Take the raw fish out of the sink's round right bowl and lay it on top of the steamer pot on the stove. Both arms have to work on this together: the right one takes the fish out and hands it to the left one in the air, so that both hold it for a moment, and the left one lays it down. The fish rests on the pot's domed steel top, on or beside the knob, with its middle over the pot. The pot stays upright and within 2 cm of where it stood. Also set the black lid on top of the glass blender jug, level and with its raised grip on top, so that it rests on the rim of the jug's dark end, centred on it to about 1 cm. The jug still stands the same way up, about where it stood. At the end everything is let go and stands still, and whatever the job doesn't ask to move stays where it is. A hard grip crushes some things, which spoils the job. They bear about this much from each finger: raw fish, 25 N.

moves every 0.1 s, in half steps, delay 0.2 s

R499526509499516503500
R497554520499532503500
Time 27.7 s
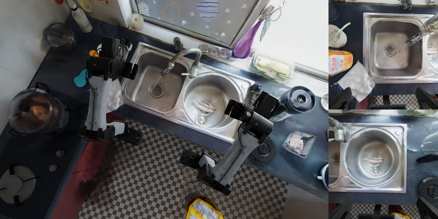C578 R581701294515589543594501466095 L457702345518590540593498463095

R495574527499546503500
R501568532502556499500
R511558534507562497500
R515556535509566496500
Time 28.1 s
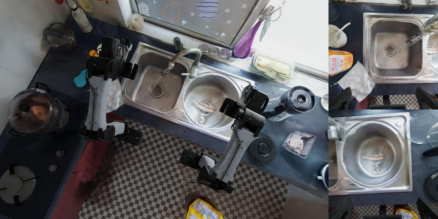C578 R578712297516592536590502456095 L457702345518590540593498463095

R515562535507568497495
R514566537506566498495
R512570538504566499495
R513572536504566499500
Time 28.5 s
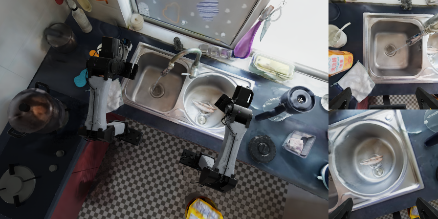C578 R578723301525592530574502433092 L457702345518590540593498463095

R511570534505566496500
R510570533505566496500
R509568529503566497500
R510566526503566497500
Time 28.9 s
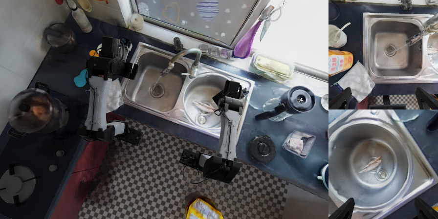C578 R577737307531593520552501415089 L457702345518590540593498463095

R508564522501564497495
R507562519501564497495
R505558518500562496495
R506552521500562496500
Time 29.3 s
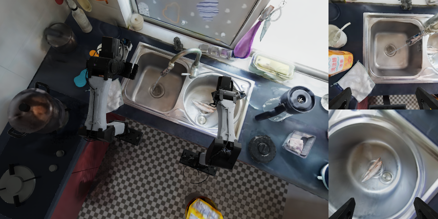C578 R577749311533594508525500403085 L457702345518590540593498463095

R505548526502556495500
R505550526502550495500
R504560522502540495500
R502566523500530494500
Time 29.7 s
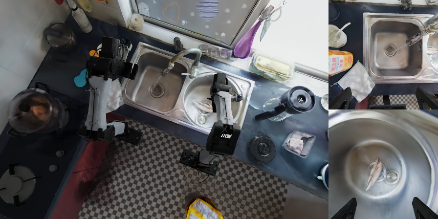C578 R577760315533594498497499400082 L457702345518590540593498463095

R503572525500524494500
R502574527500520494500
R502574529502520493500
R503574531502520493500
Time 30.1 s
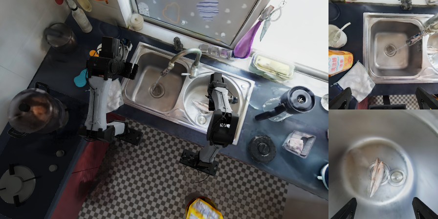C578 R576773318532594492482498402082 L457702345518590540593498463095

R502568529500518496500
R503560525500516496500
R501548519500514496500
R501528513499510496500
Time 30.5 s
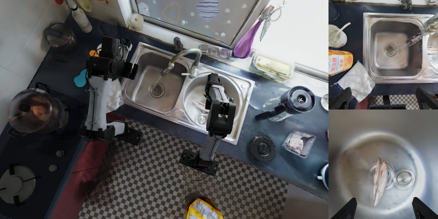C578 R576786322531594489473498404082 L457702345518590540593498463095

R499524509499508496500
R498522507497506497500
R499524503495506498500
R498524501495506498500
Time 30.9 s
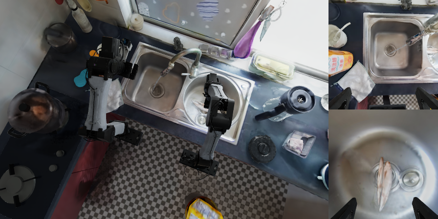C578 R576792324531594489468500405082 L457702345518590540593498463095

R497520499495506498500
R497518499495504498500
R497518499493504498500
R497520499493504498500
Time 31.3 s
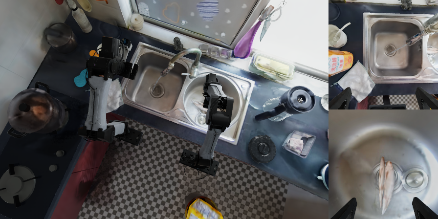C578 R576795325531594489465500406082 L457702345518590540593498463095

R497514497493502498500
R495508493493502498500
R497502493493500498500
R497502493493500498500
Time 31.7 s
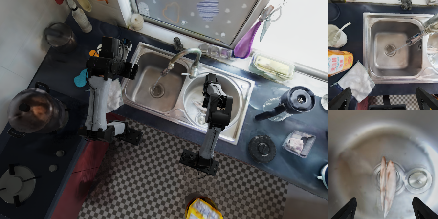C578 R576798326531594488463501407082 L457702345518590540593498463095

R497502493493500498500
R497502493493500498500
R498502490493500498500
R499502487493500498500
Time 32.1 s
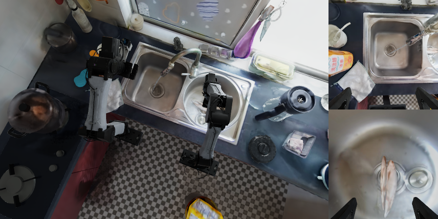C578 R576798327531594489463501407082 L457702345518590540593498463095

R500500489493500498500
R502500493
R503498497
R503498497
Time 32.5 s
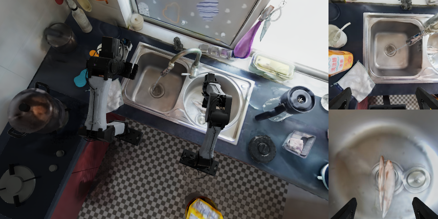C578 R575798326531594486463498407082 L457702345518590540593498463095

hold
hold
hold
hold
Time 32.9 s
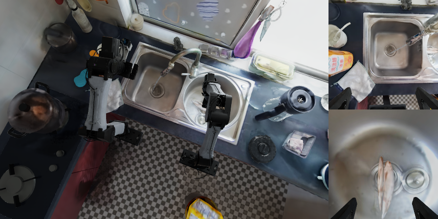C578 R576798325532594485463498407082 L457702345518590540593498463095

R499528498501498502495
R498558494501498502495
R497586493501498502495
R496600489500496500495
R496596495503496501495
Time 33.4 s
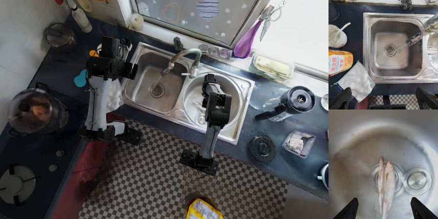C578 R576802325532594485463498407077 L457702345518590540593498463095

R497588503506496500495
R498576511508496499495
R498570511506496500495
R499554513506496500495
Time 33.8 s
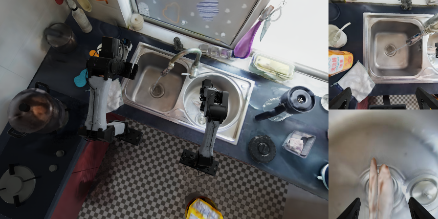C578 R575817322531593483463495407070 L457702345518590540593498463095

R500540517506496500500
R503522518508496499495
R501512515506496500495
R500506511504498500495
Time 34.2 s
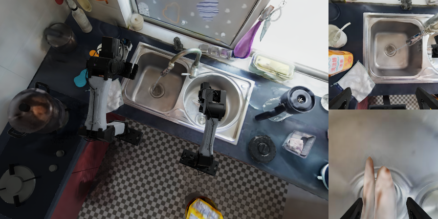C578 R575825321532593483463496407065 L457702345518590540593498463095

R499506509503498501495
R500506506503498501495
R500506506503498501495
R500504504503498501495
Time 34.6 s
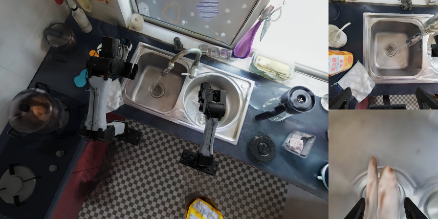C578 R575826323532594485464498407057 L457702345518590540593498463095

R499504503501498502495
R498502501501498502495
R497502499499500503495
R497502499501500502495
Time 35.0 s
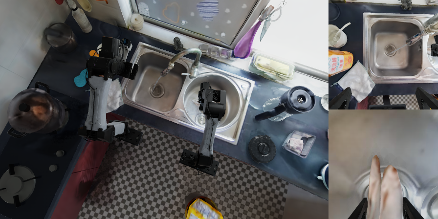C578 R575826323532594486465499407050 L457702345518590540593498463095

hold
hold
hold
hold
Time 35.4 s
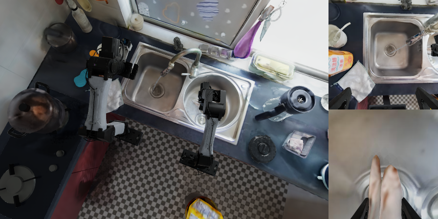C578 R575826324532594486465499406046 L457702345518590540593498463095

R497502499500500500495
R499502498500500500495
R499502498500500500495
R499500498500500500495
R499500498498500501495
R497470499503498503508 L510502492495498491500
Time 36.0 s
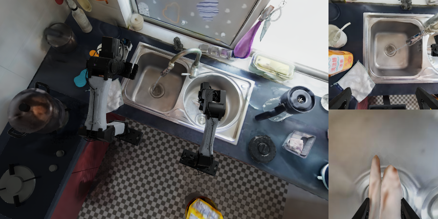C578 R575826323532594487465499406044 L457702345518590540593498463095

R497440499507496506500 L520504484490494485500
R497416499509494507500 L526506477487492477500
R499394509512494508500 L532508473483492472500
R501378530517492506500 L535508468482490470500
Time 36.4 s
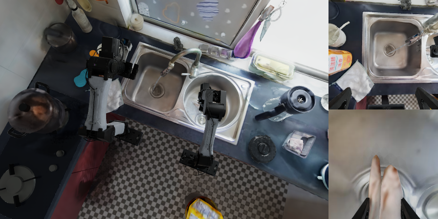C578 R574825321531594487466498406044 L458702344520590539593495464095

R503378531517494506500 L539504466484490470500
R500380522519490510500 L540502464484490468500
R496384512519488512500 L541500461483490466500
R493398505519488512500 L539500466484490468500
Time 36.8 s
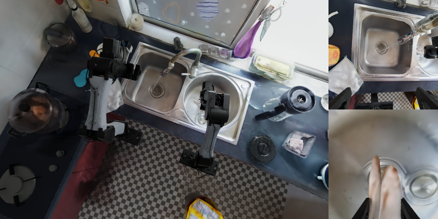C578 R572810323527596495470504405044 L461704341527590533594482470095

R490396512525486514500 L539500466484490468495
R485394516527486515500 L540498465483492466495
R484392519530484517500 L541498467485492467500
R479386523532484516500 L541496467485492465500
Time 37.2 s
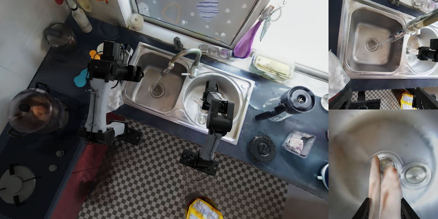C578 R571799322521598503474508404044 L464705338536589529593470477093

R476386522532484516500 L542494469485492465500
R475390518530484517500 L543492473487492466500
R471392513530484517500 L547494472486490463500
R466392511530484517500 L550494468484488459500
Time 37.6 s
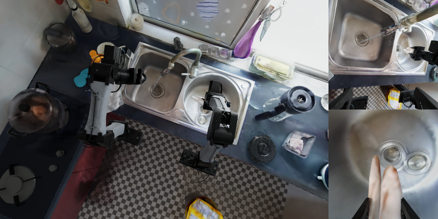C578 R567784323511598518480520404044 L469707332547586522588455485090

R474416510524488512500 L542490476487492466500
R470416511525488514500 L545488477488490464500
R463414510525488514500 L548488475485490461500
R456406508533482520500 L552494468481488456495
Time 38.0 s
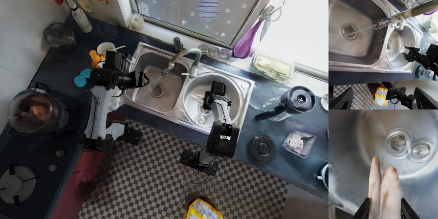C578 R563773323503596527484527405044 L473708328556581519583444494090

R453398511543480524500 L556490466480488454495
R449400513549476527500 L556486468482488451495
R444404517552474530500 L557484470482488451500
R442400522556474528500 L555484471482486451500
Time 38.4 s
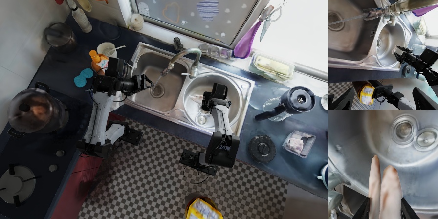C578 R557764322493593536487535407044 L479710324566573516573432505086

R439394525560472529500 L556482472480486452500
R433388527563472530500 L556480472479486450500
R432384528563472530500 L555478475479486450500
R428382525564472529500 L553478476479486450500
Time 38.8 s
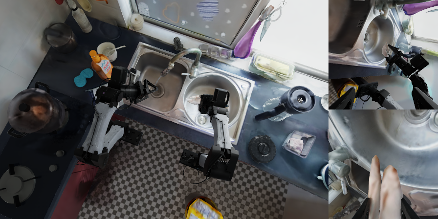C578 R548755320473582551490550414044 L486713317579559515557420519084

R426380524565472531500 L554474478479486450500
R424378520565472531500 L552472480481486449495
R420372520566472533500 L551470481482484451495
R441388520554478524500 L535466497488486464500
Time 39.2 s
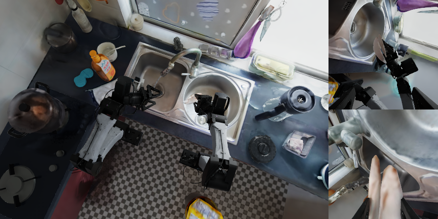C578 R539747320457565563490565425044 L493715310588545515538414532082

R448388520553480523500 L521460511495486474500
R453390518553480521500 L510460522502488482500
R450394510551480521500 L506474517502492489500
R461404510544484515500 L504482511503496492500
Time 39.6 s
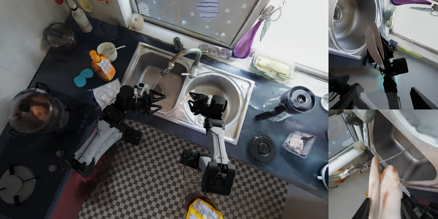C578 R531740320445549568487575435044 L498714307593532516524411540079

R467404510544486513500 L503486507504498494500
R471406509543488512500 L501490504
R472410504540488510500 L501494502
R474414504540488509500
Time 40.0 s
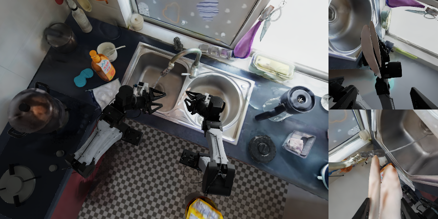C578 R526735321438538569484580442044 L498711308594529518520410540079

R475414503540488509500
R475416503537488507500
R477418502537488507500
R477420502535490508500
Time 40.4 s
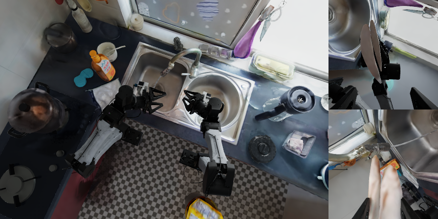C578 R524733321435531569482582446044 L499711309594528518519410539079

R483428500532492505500
R487436501529492504500
R492438501527494503500
R492440501526494501500
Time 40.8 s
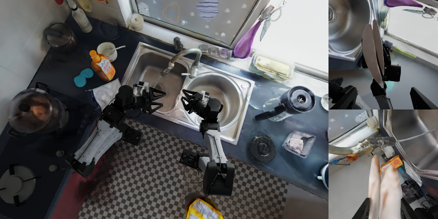C578 R521730321433526569481584450044 L499711309594528518519410539079

R494444500524494502500
R494444500524494502500
R494448500522496500500
R496456501519498499500
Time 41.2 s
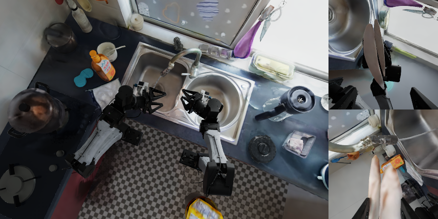C578 R521728321432523569481586452044 L499711308594528519519410539079

R499468503513498499500
R500482504506500500500
R500492504
R502494506
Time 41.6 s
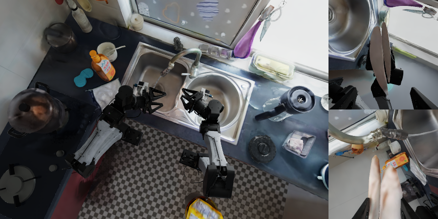C578 R520723321430518569481589459044 L499711308594528519519410539079

R501494504
R501496504
hold
hold
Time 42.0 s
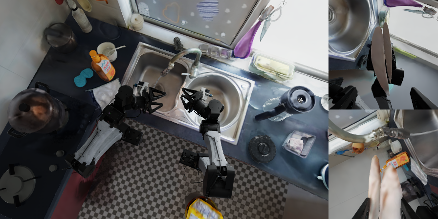C578 R520722321430517569481590460044 L499711309594528519519410539079

R503504501
R503504501
R503502501
hold
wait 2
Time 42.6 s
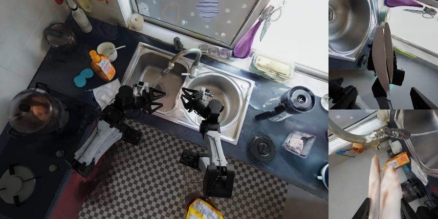C578 R520722321430517570481590460044 L498711308594528518519410539079

hold
hold
hold
hold
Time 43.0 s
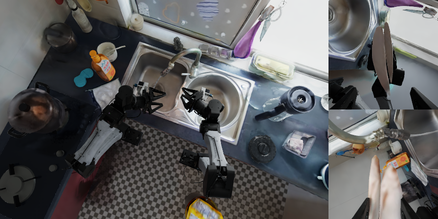C578 R520722321431517570481589459044 L498711308594528519519410539079

L526508507500500500495
L552516512498498501495
L548516514
L550514524500492500495
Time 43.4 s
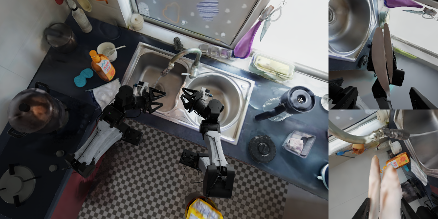C578 R520722321431517570481589459044 L500712308594529518520410539076

L544502532503488497495
L547498529504490494495
L547498523502492495500
L538496522502492493500
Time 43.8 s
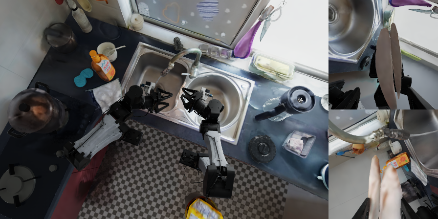C578 R520722321431517570481589459044 L507716310593532517523411540069

L532494518502494493500
L522488513503494492500
L521490511502496493500
L521494509502496493500
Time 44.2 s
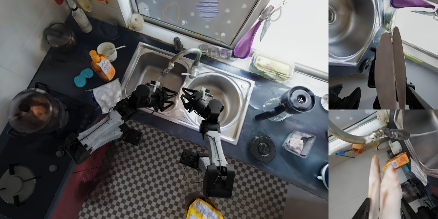C578 R520722321431517570481589459044 L513718312593533518524412541068

L522496509
L524498506
L522496507
L517496506500498496495
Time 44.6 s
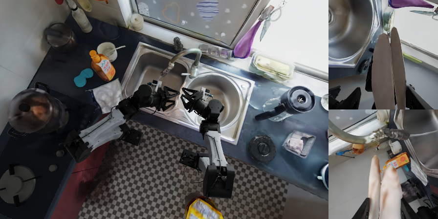C578 R520722321431517570481589459044 L515719313593532519523411540068

L511494507499498496495
L510492503499498496495
L507490502500498496495
L507492502500498496495
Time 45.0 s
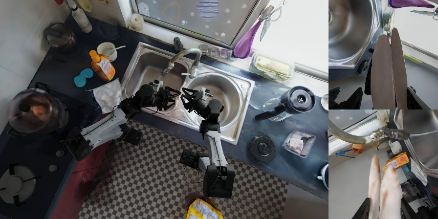C578 R520722321431517570481589459044 L516719313593532519522411540063

L507492502499498496495
L507494502499498496495
L504496500499498498495
L503498501500500500495
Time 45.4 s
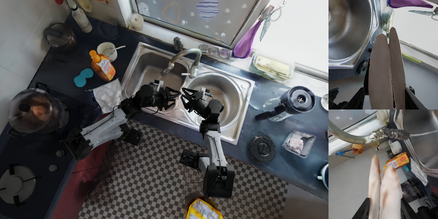C578 R520722321431517570481589459044 L517719314593531519521411540056

L500498500500500500495
L500500500500500500495
L500502500498500501495
L500502500498500501495
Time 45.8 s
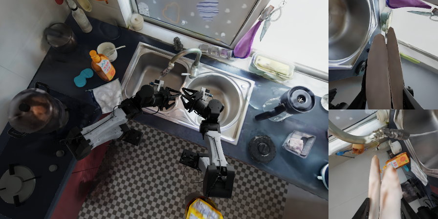C578 R520722321431517570481589459044 L517718314593530520520411540049

L500502500498500501495
L500502500498500501495
L500502500499500503508
hold
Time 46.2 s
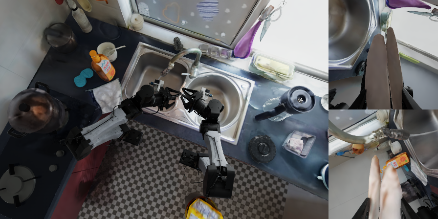C578 R520722321431517570481589459044 L517718314593530520520411540047

hold
hold
hold
hold
hold
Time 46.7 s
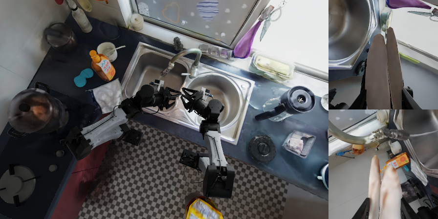C578 R520722321431518570481589459044 L518718314593530520520411540047

hold
hold
hold
R500500500502498499530
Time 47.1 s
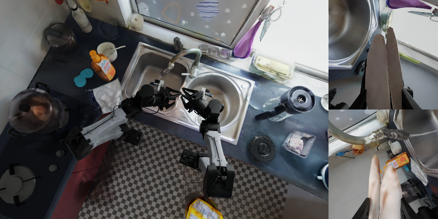C578 R520722321431518570481589459044 L518718314593531520520411541047

R500500500502498499530
R500502500502498499517
R497508499 L503488501504500494500
R499508498 L503488501504500494500
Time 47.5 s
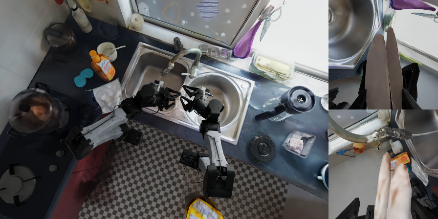C578 R520721321430516570481590460073 L517720314592533520523412543047

R499508498 L503488501504500494500
R523506481496500501505 L475480497504500494500
R543504462496500501505 L448472492504500494500
R567506451498506494505 L424468492505502496500
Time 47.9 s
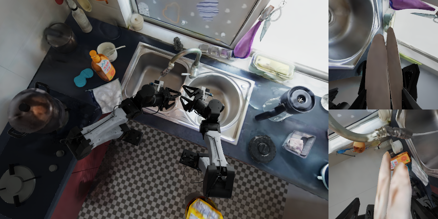C578 R520721321430516569482590461074 L517719314592533520522412542047

R571522443495508487500 L413472497504502500500
R568542449492510479500 L421484506509498512500
R571556456488512475500 L428484514512494519500
R572560460489514472500 L436472524519492523500
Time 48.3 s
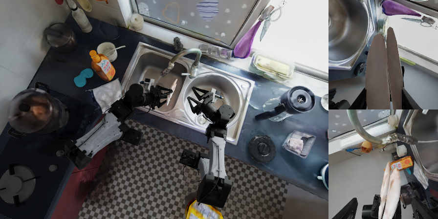C578 R532715316435512575485594471080 L505714316592530527518410541047

R573554462491516469500 L436468535523490521500
R573544462494516466500 L436472539524490523500
R572540460495516463500 L436480539523488526500
R571542456493518464500 L434478536521490528500
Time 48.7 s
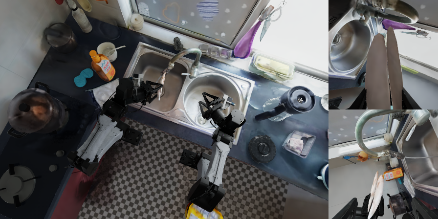C578 R544719312445520581495596473080 L495711322586536536522410537047

R570544452491518465500 L434480536520488529500
R566544449488518464500 L430480535518486530500
R566542449488518464500 L428480531518486530500
R566544447486520463500 L424482531516484532500
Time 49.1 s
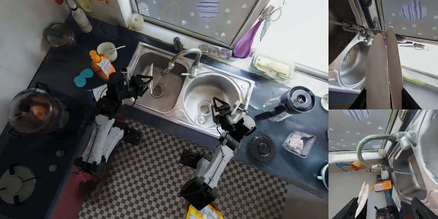C578 R560722307463528588514596475080 L482706331574543552531410530047

R566546447483522461500 L420482530515484535500
R565548445481522460500 L419482529513482536500
R566548443479522461500 L416484527512482538500
R567550440477524462500 L416488521508482538500
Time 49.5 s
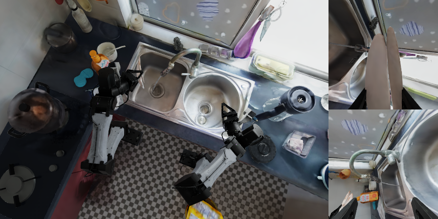C578 R571724301478534591529592473080 L472704336563548561539413529047

R565550439476524464500 L413490520506480538500
R562550438472524466500 L409488515504480539500
R559552437470526466500 L409486513504480539500
R559556435467526470500 L407488509502480540500
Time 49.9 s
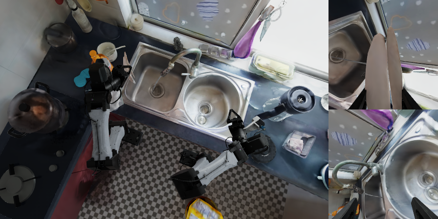C578 R583728293500541591545581463080 L458702341545556569550420533047

R557560431467526470500 L408492507498480539500
R557566429464526473500 L406492501495478538500
R554570428463528476500 L404492500495478538500
R553568426463526476500 L404492494493478539500
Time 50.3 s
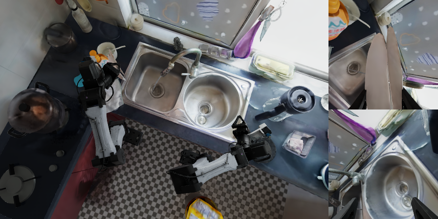C578 R594730285522548585556566449080 L444701344526562574559429539047

R553566424464528477500 L403494492491478538500
R554566422462528478500 L403494487488478537500
R552566423461528481500 L403494486487478535500
R551566419461528483500 L404496479486478535500
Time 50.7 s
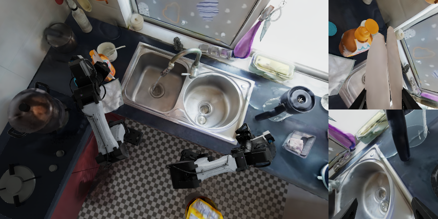C578 R606737274544554572558545432080 L428700344502568573565443551047

R550566417460528485500 L405496476486478535500
R547566414461528487500 L406496472483480534500
R545564415460526490500 L405496470480478531500
R541564412460526490500 L404496466480478531500
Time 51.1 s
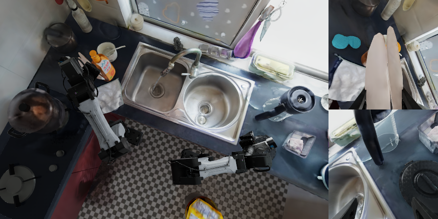C578 R615742263560557557553525419080 L414700342483572567565457562047

R540564412460526491500 L407496463479478529500
R523552436471520496500 L408498456478478527500
R507540461481514501500 L409496453478478527500
R494530479489508504500 L438494466484486521500
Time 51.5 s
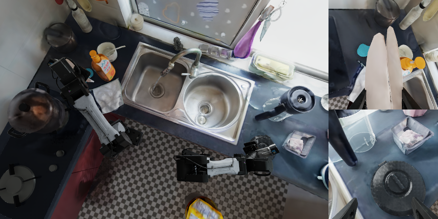C578 R623748252570559539545506411080 L400701337466575557562472574047

R488532485493508509500 L444494466484488519500
R484536487496506512500 L448492470485490516500
R483538489497506514500 L443492468485486516500
R484534491499506513500 L457492476488490513500
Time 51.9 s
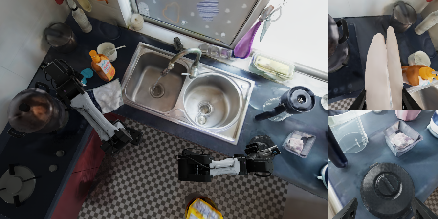C578 R625748249574558535543499410080 L390702332456576547557484580047

R487524494498504511500 L464492477490492512500
R490516497499502509500 L464488479492492512500
R493510498 L464488479493490511500
R496506500 L466488483493492511500
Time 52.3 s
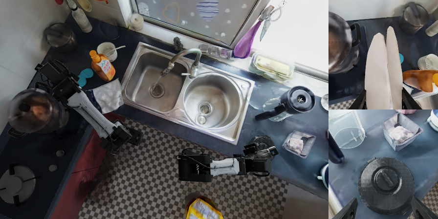C578 R624751248572561532541499409080 L385703329451577540554492584047

L470488483495492510500
L471488485495492510500
L469486486495492510500
L469486486495492510500
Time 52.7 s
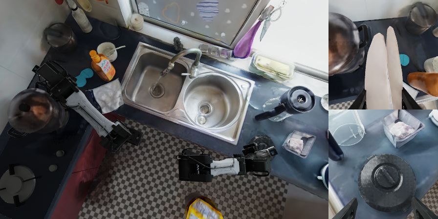C578 R623752248571563532541500409080 L382703326448578536552495585047

L472486489497494510500
L478484493499496509500
L481484496501496508500
L484484497501496508500
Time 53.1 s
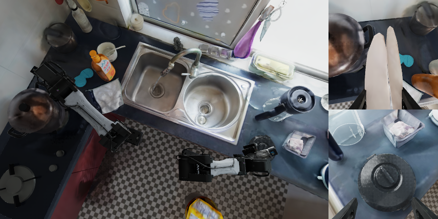C578 R623752248571563531541500409080 L380704325446578532550499587047

L484482497503496507500
L484484497503496507500
L487484499503498507500
L491490499
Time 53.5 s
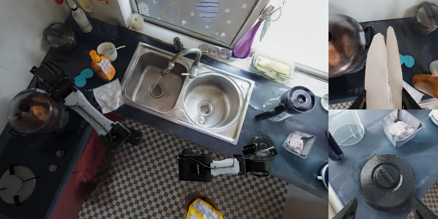C578 R623752248571563531540500409080 L379704325446578532550499587047

L496494500
hold
hold
hold
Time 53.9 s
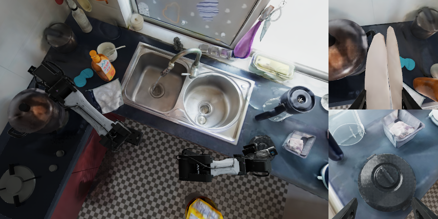C578 R623752248571563532541500409080 L377702324443576532549500587047

hold
R501498502501500497506
R501498502501500497506
hold
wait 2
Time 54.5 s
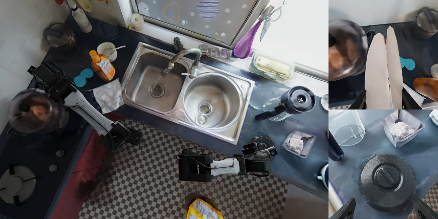C578 R623752248571563532541500409085 L377702324443576532549500587047

hold
hold
hold
hold
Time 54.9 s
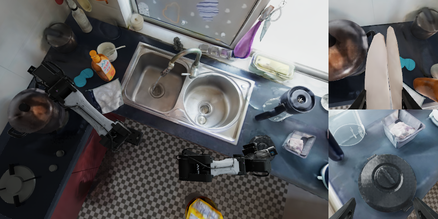C578 R623752248571562532541500409085 L377702324443576532549500587047

hold
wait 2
R519516504 L476504488500496500500
R538530509499502498500 L451508473500494500500
R554544512501504497500 L431512464499492498500
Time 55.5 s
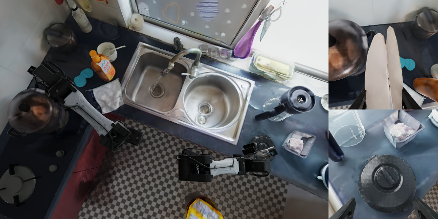C578 R623752248572562532541500409085 L377702324443576532549500587047

R563544513500506494500 L425518471499496498500
R560530507499508487500 L425518482501500497500
R557518504499508485500 L427516483502502499500
R545510500499506485500 L425512483504500499500
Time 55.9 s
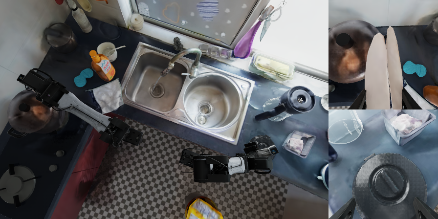C578 R628761251569564533541503409085 L366704315440576525540502592047

R533510498498506488500 L425510482504500500500
R525514497497504493500 L423510482504500500500
R516520496496504495500 L424512480504500500500
R511516496 L424512480504500499500
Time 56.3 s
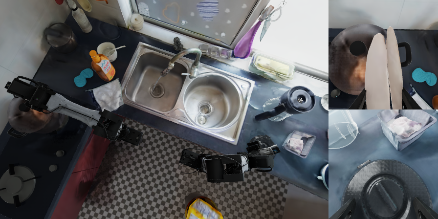C578 R634764251573561533539502408085 L354706309440577522535501594047

R505514496 L422514480504500499500
R500514496496504501492 L430518484504500499500
R499514496497504503492 L437522487504498500500
R499514496497502503484 L456530495
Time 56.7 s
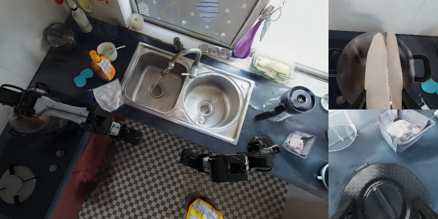C578 R636765251575558532539501408084 L342708303439577519531501595047

R499514496497502503484 L467532502
R499514496497502503484 L477538507504506500500
R496514495496502506484 L486552509503506497500
R494484496496502506484 L493554511502506495500
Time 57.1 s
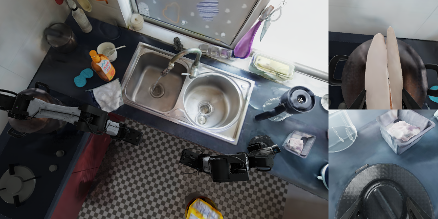C578 R636765252575558533539501408065 L335710300438576517528501596047

R493454494496502506484 L498542511502506493500
R493436494498502505492 L498528511502506495500
R504410499498500501492 L498522511505506496500
R514388503500498494492 L499524513504506494500
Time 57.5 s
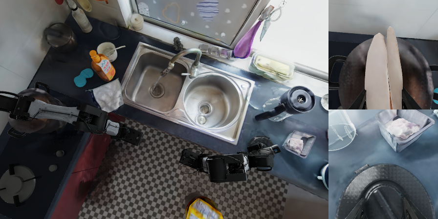C578 R634764251573561530538501407055 L334714299437576517528502596047

R519384504500498489490 L501524513504504494500
R515378505502496489490 L502524510502504495525
R511380507503496490490 L503520507502502495525
R511384507503496490490 L504514505500502496514
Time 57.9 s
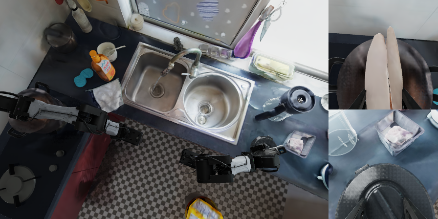C578 R634753250572563529536501407055 L333714300437576519530501596052

R511376507502496489490 L507514502500502494505
R509372507502496489490 L509516501499500492505
R508376505503496486490 L508516499498500494500
R506362511503496486490 L527492492498500494500
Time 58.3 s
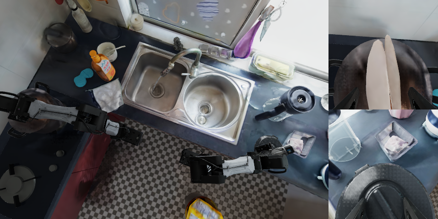C578 R635741250571565529536501407055 L333715301437575520531500595074

R502352516503496486490 L546468485
R498354533503494486490 L563444480499500498509
R494364545503492484490 L574420476501500502509
R483392558504490488490 L579406472500500506510
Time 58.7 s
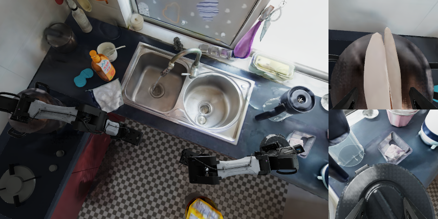C578 R636727251570565529537501407055 L335717300441578520531499595078

R481408563505490490490 L580408470500500506506
R482414567506490487490 L585420470500500504508
R485412568507492485490 L587430469501500502506
R489412568507492485490 L564448478
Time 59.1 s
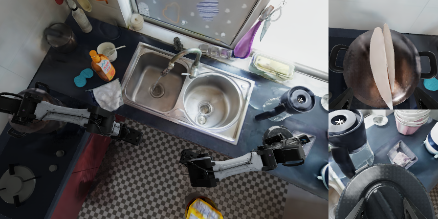C578 R633717261568566533543500410055 L345706297440577520531499595091

R492412569507494485490 L542462486
R495414566510496486490 L523476493
R496420557510496486490 L516480496
R499424543510498486490 L509478496
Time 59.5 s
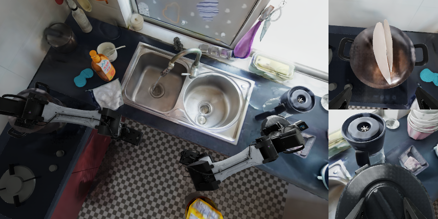C578 R629711273565566538550500414055 L353701294440577520531499595094

R504432526510500486490 L506480498
R505432524511502485490 L504486499
R504434522511500485490 L501494497
R504432526511498483490
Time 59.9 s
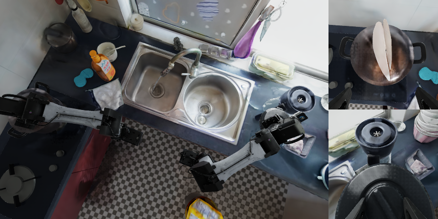C578 R628708279564566539553500415055 L355699294440577520531499595094

R505430526511498483490
R505432524511500483490
R507432523513500484490
R506432521513500484490
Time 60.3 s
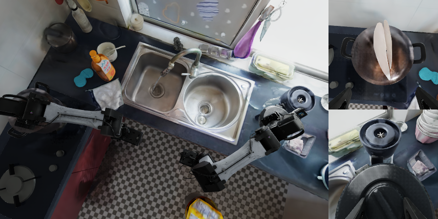C578 R627707283563567539553499415055 L355698294439577520531499595094

R507434519513500484490
R508436514513500482490
R508438510513500482490
R509438507513500484490
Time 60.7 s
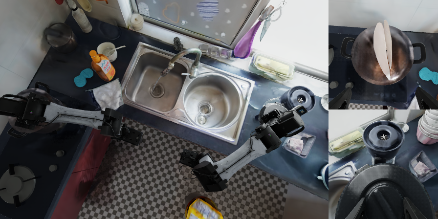C578 R626706285563567540554499416055 L355698294439577520531499595094

R507438508513500484490
R507438508513500484490
R507446508511500485490
R505460507508500488490
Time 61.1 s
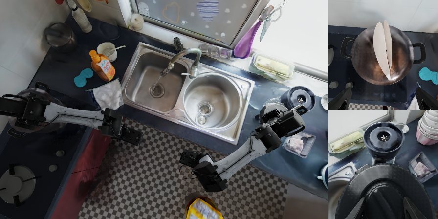C578 R626705285563566540554499416055 L355698294439577520531499595094

R502472506507498491490
R501480502506498493490
R501484502504498494490
R500492500
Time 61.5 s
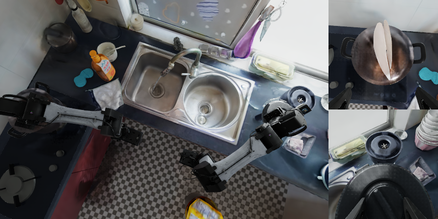C578 R627700286566562542554500416055 L355698294439577520531499595094

hold
hold
R500506500
R500506500
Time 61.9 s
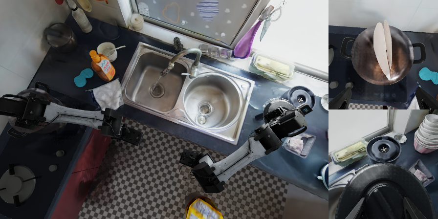C578 R628698286568559543554500416055 L355698294439577520531499595094

R498506501
R498506501
R498506501
R500506500
R500504500
R500506500
R523506515
R547508527
R569510540
R579506549
R579498549
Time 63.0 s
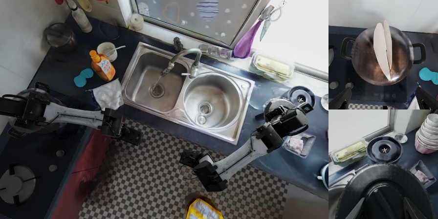C578 R630699288567560543554500416055 L355698294439576520531499595094

R578490548
R580488547
R579494545
R579498545
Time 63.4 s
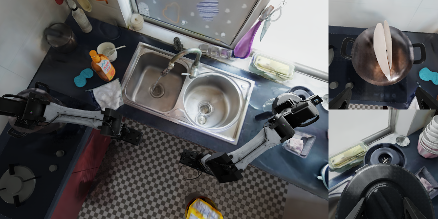C578 R642701296566561543554500416055 L355698294439576520531499595094

R578502543
R578502543500502500490
R572504537
R552508525
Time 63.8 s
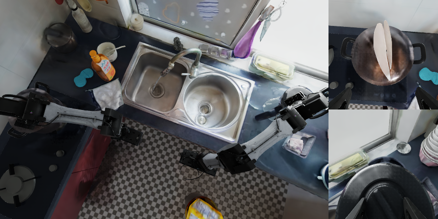C578 R654701304567560544555500416055 L355698294439576520531499595094

R539518517
R532524511496504506490
R530522510498504505490
R524528506498502505490
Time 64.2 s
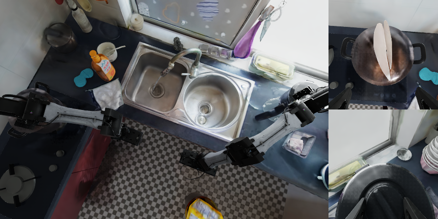C578 R663701309568558544555500416055 L355698294439576520531499595094

R519532504498502505490
R518530502
R515526501
R515528501
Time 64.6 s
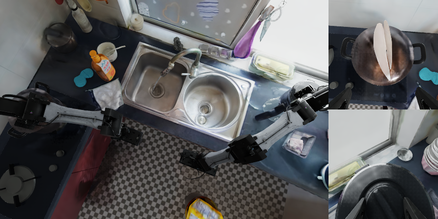C578 R665703311568559544555500416055 L355698294439576520531499595094

R513534501
R511542500
R509546501498502505490
R508536499
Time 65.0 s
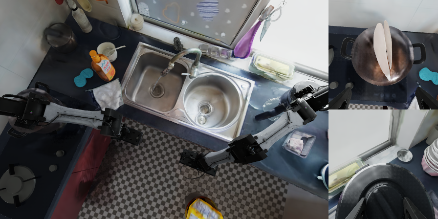C578 R666703311568558544554500416055 L355698294439576520531499595094

R508522499
R509514501
R508514499
R507516497
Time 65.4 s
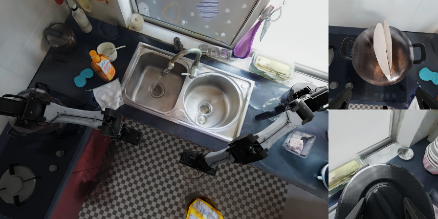C578 R666707311568559544554500416055 L355698294439576520531499595094

R507518497
R506516498
R506516500
R504516500
R502512499
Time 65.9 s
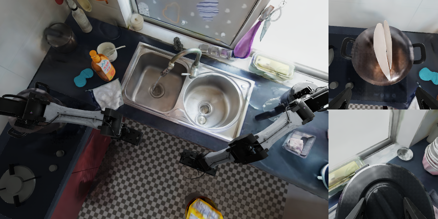C578 R666707311568559544554500416055 L355698294439576520531499595094

hold
hold
hold
R497502499498502501519
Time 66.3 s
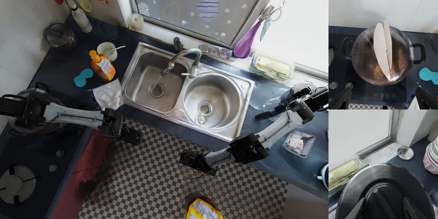C578 R667708311568560543554500416055 L355698294439576520531499595094

R497502499498502501519
R497502499498500501514
R495506498
R493508498
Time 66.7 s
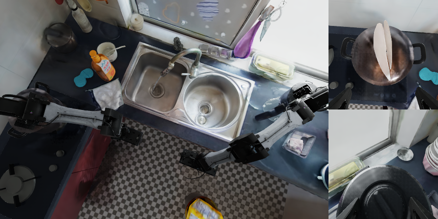C578 R668708311568559544554500416073 L355698294439576520531499595094

R495508498
R484478491497500503507
R473448485497500503507
R458436473499500503508
R446428465500500500505
R430448456500500500506
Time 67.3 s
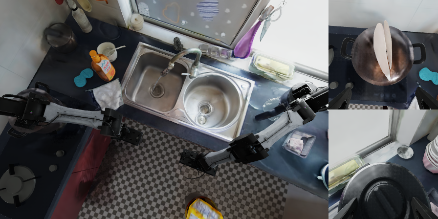C578 R666706310567561543554500416080 L355698294439576520531499595094

R424460452
R427478455499500503506
R441482462498500501505
R452488469
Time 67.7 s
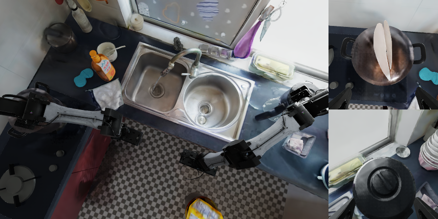C578 R658698305568560543554500416087 L355698294439576520531499595094

R467494480
R472494483
R475494484
R473494480
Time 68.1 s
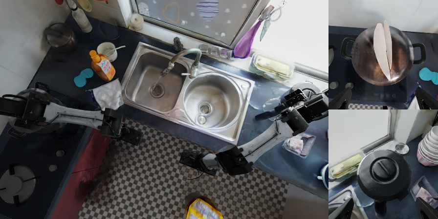C578 R650696300568560543554500416091 L355698294439576520531499595094

R474490482
R475488484
R475490484
R477492483
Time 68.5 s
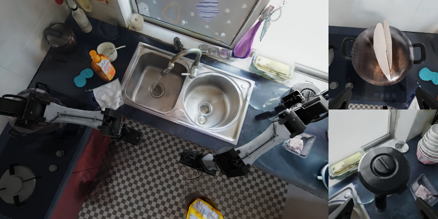C578 R648696299567560543554500416091 L355698294439576520531499595094

R480494486
R486494490
R488498492
R491498493
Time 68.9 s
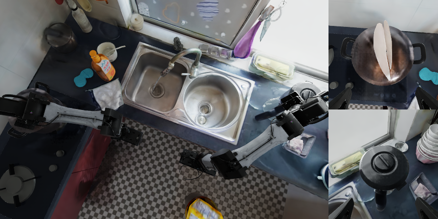C578 R645695297568560543554500416091 L355698294439576520531499595094

R492498495
R492496495
R492496495
R494496496
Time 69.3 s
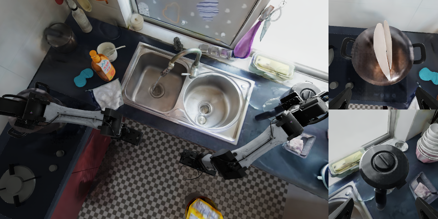C578 R645695297567560543554500416091 L355698294439576520531499595094

R497500497
hold
R502504499
hold
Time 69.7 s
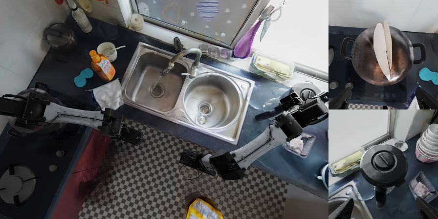C578 R644694296568560543554500416091 L355698294439576520531499595094

hold
hold
hold
hold
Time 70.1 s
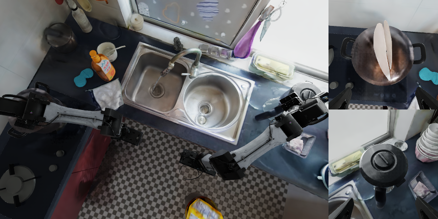C578 R644694296568560543554500416091 L355698294439576520531499595094

hold
hold
hold
hold
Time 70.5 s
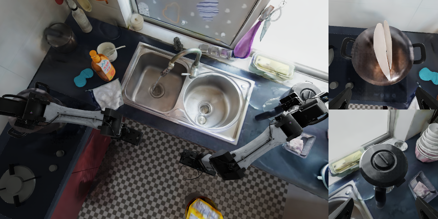C578 R644694296568560543554500416091 L355698294439576520531499595094

hold
hold
hold
hold
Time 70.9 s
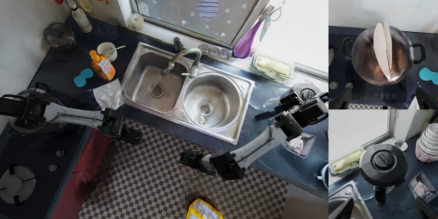C578 R644694296568560543554500416091 L355698294439576520531499595094

done
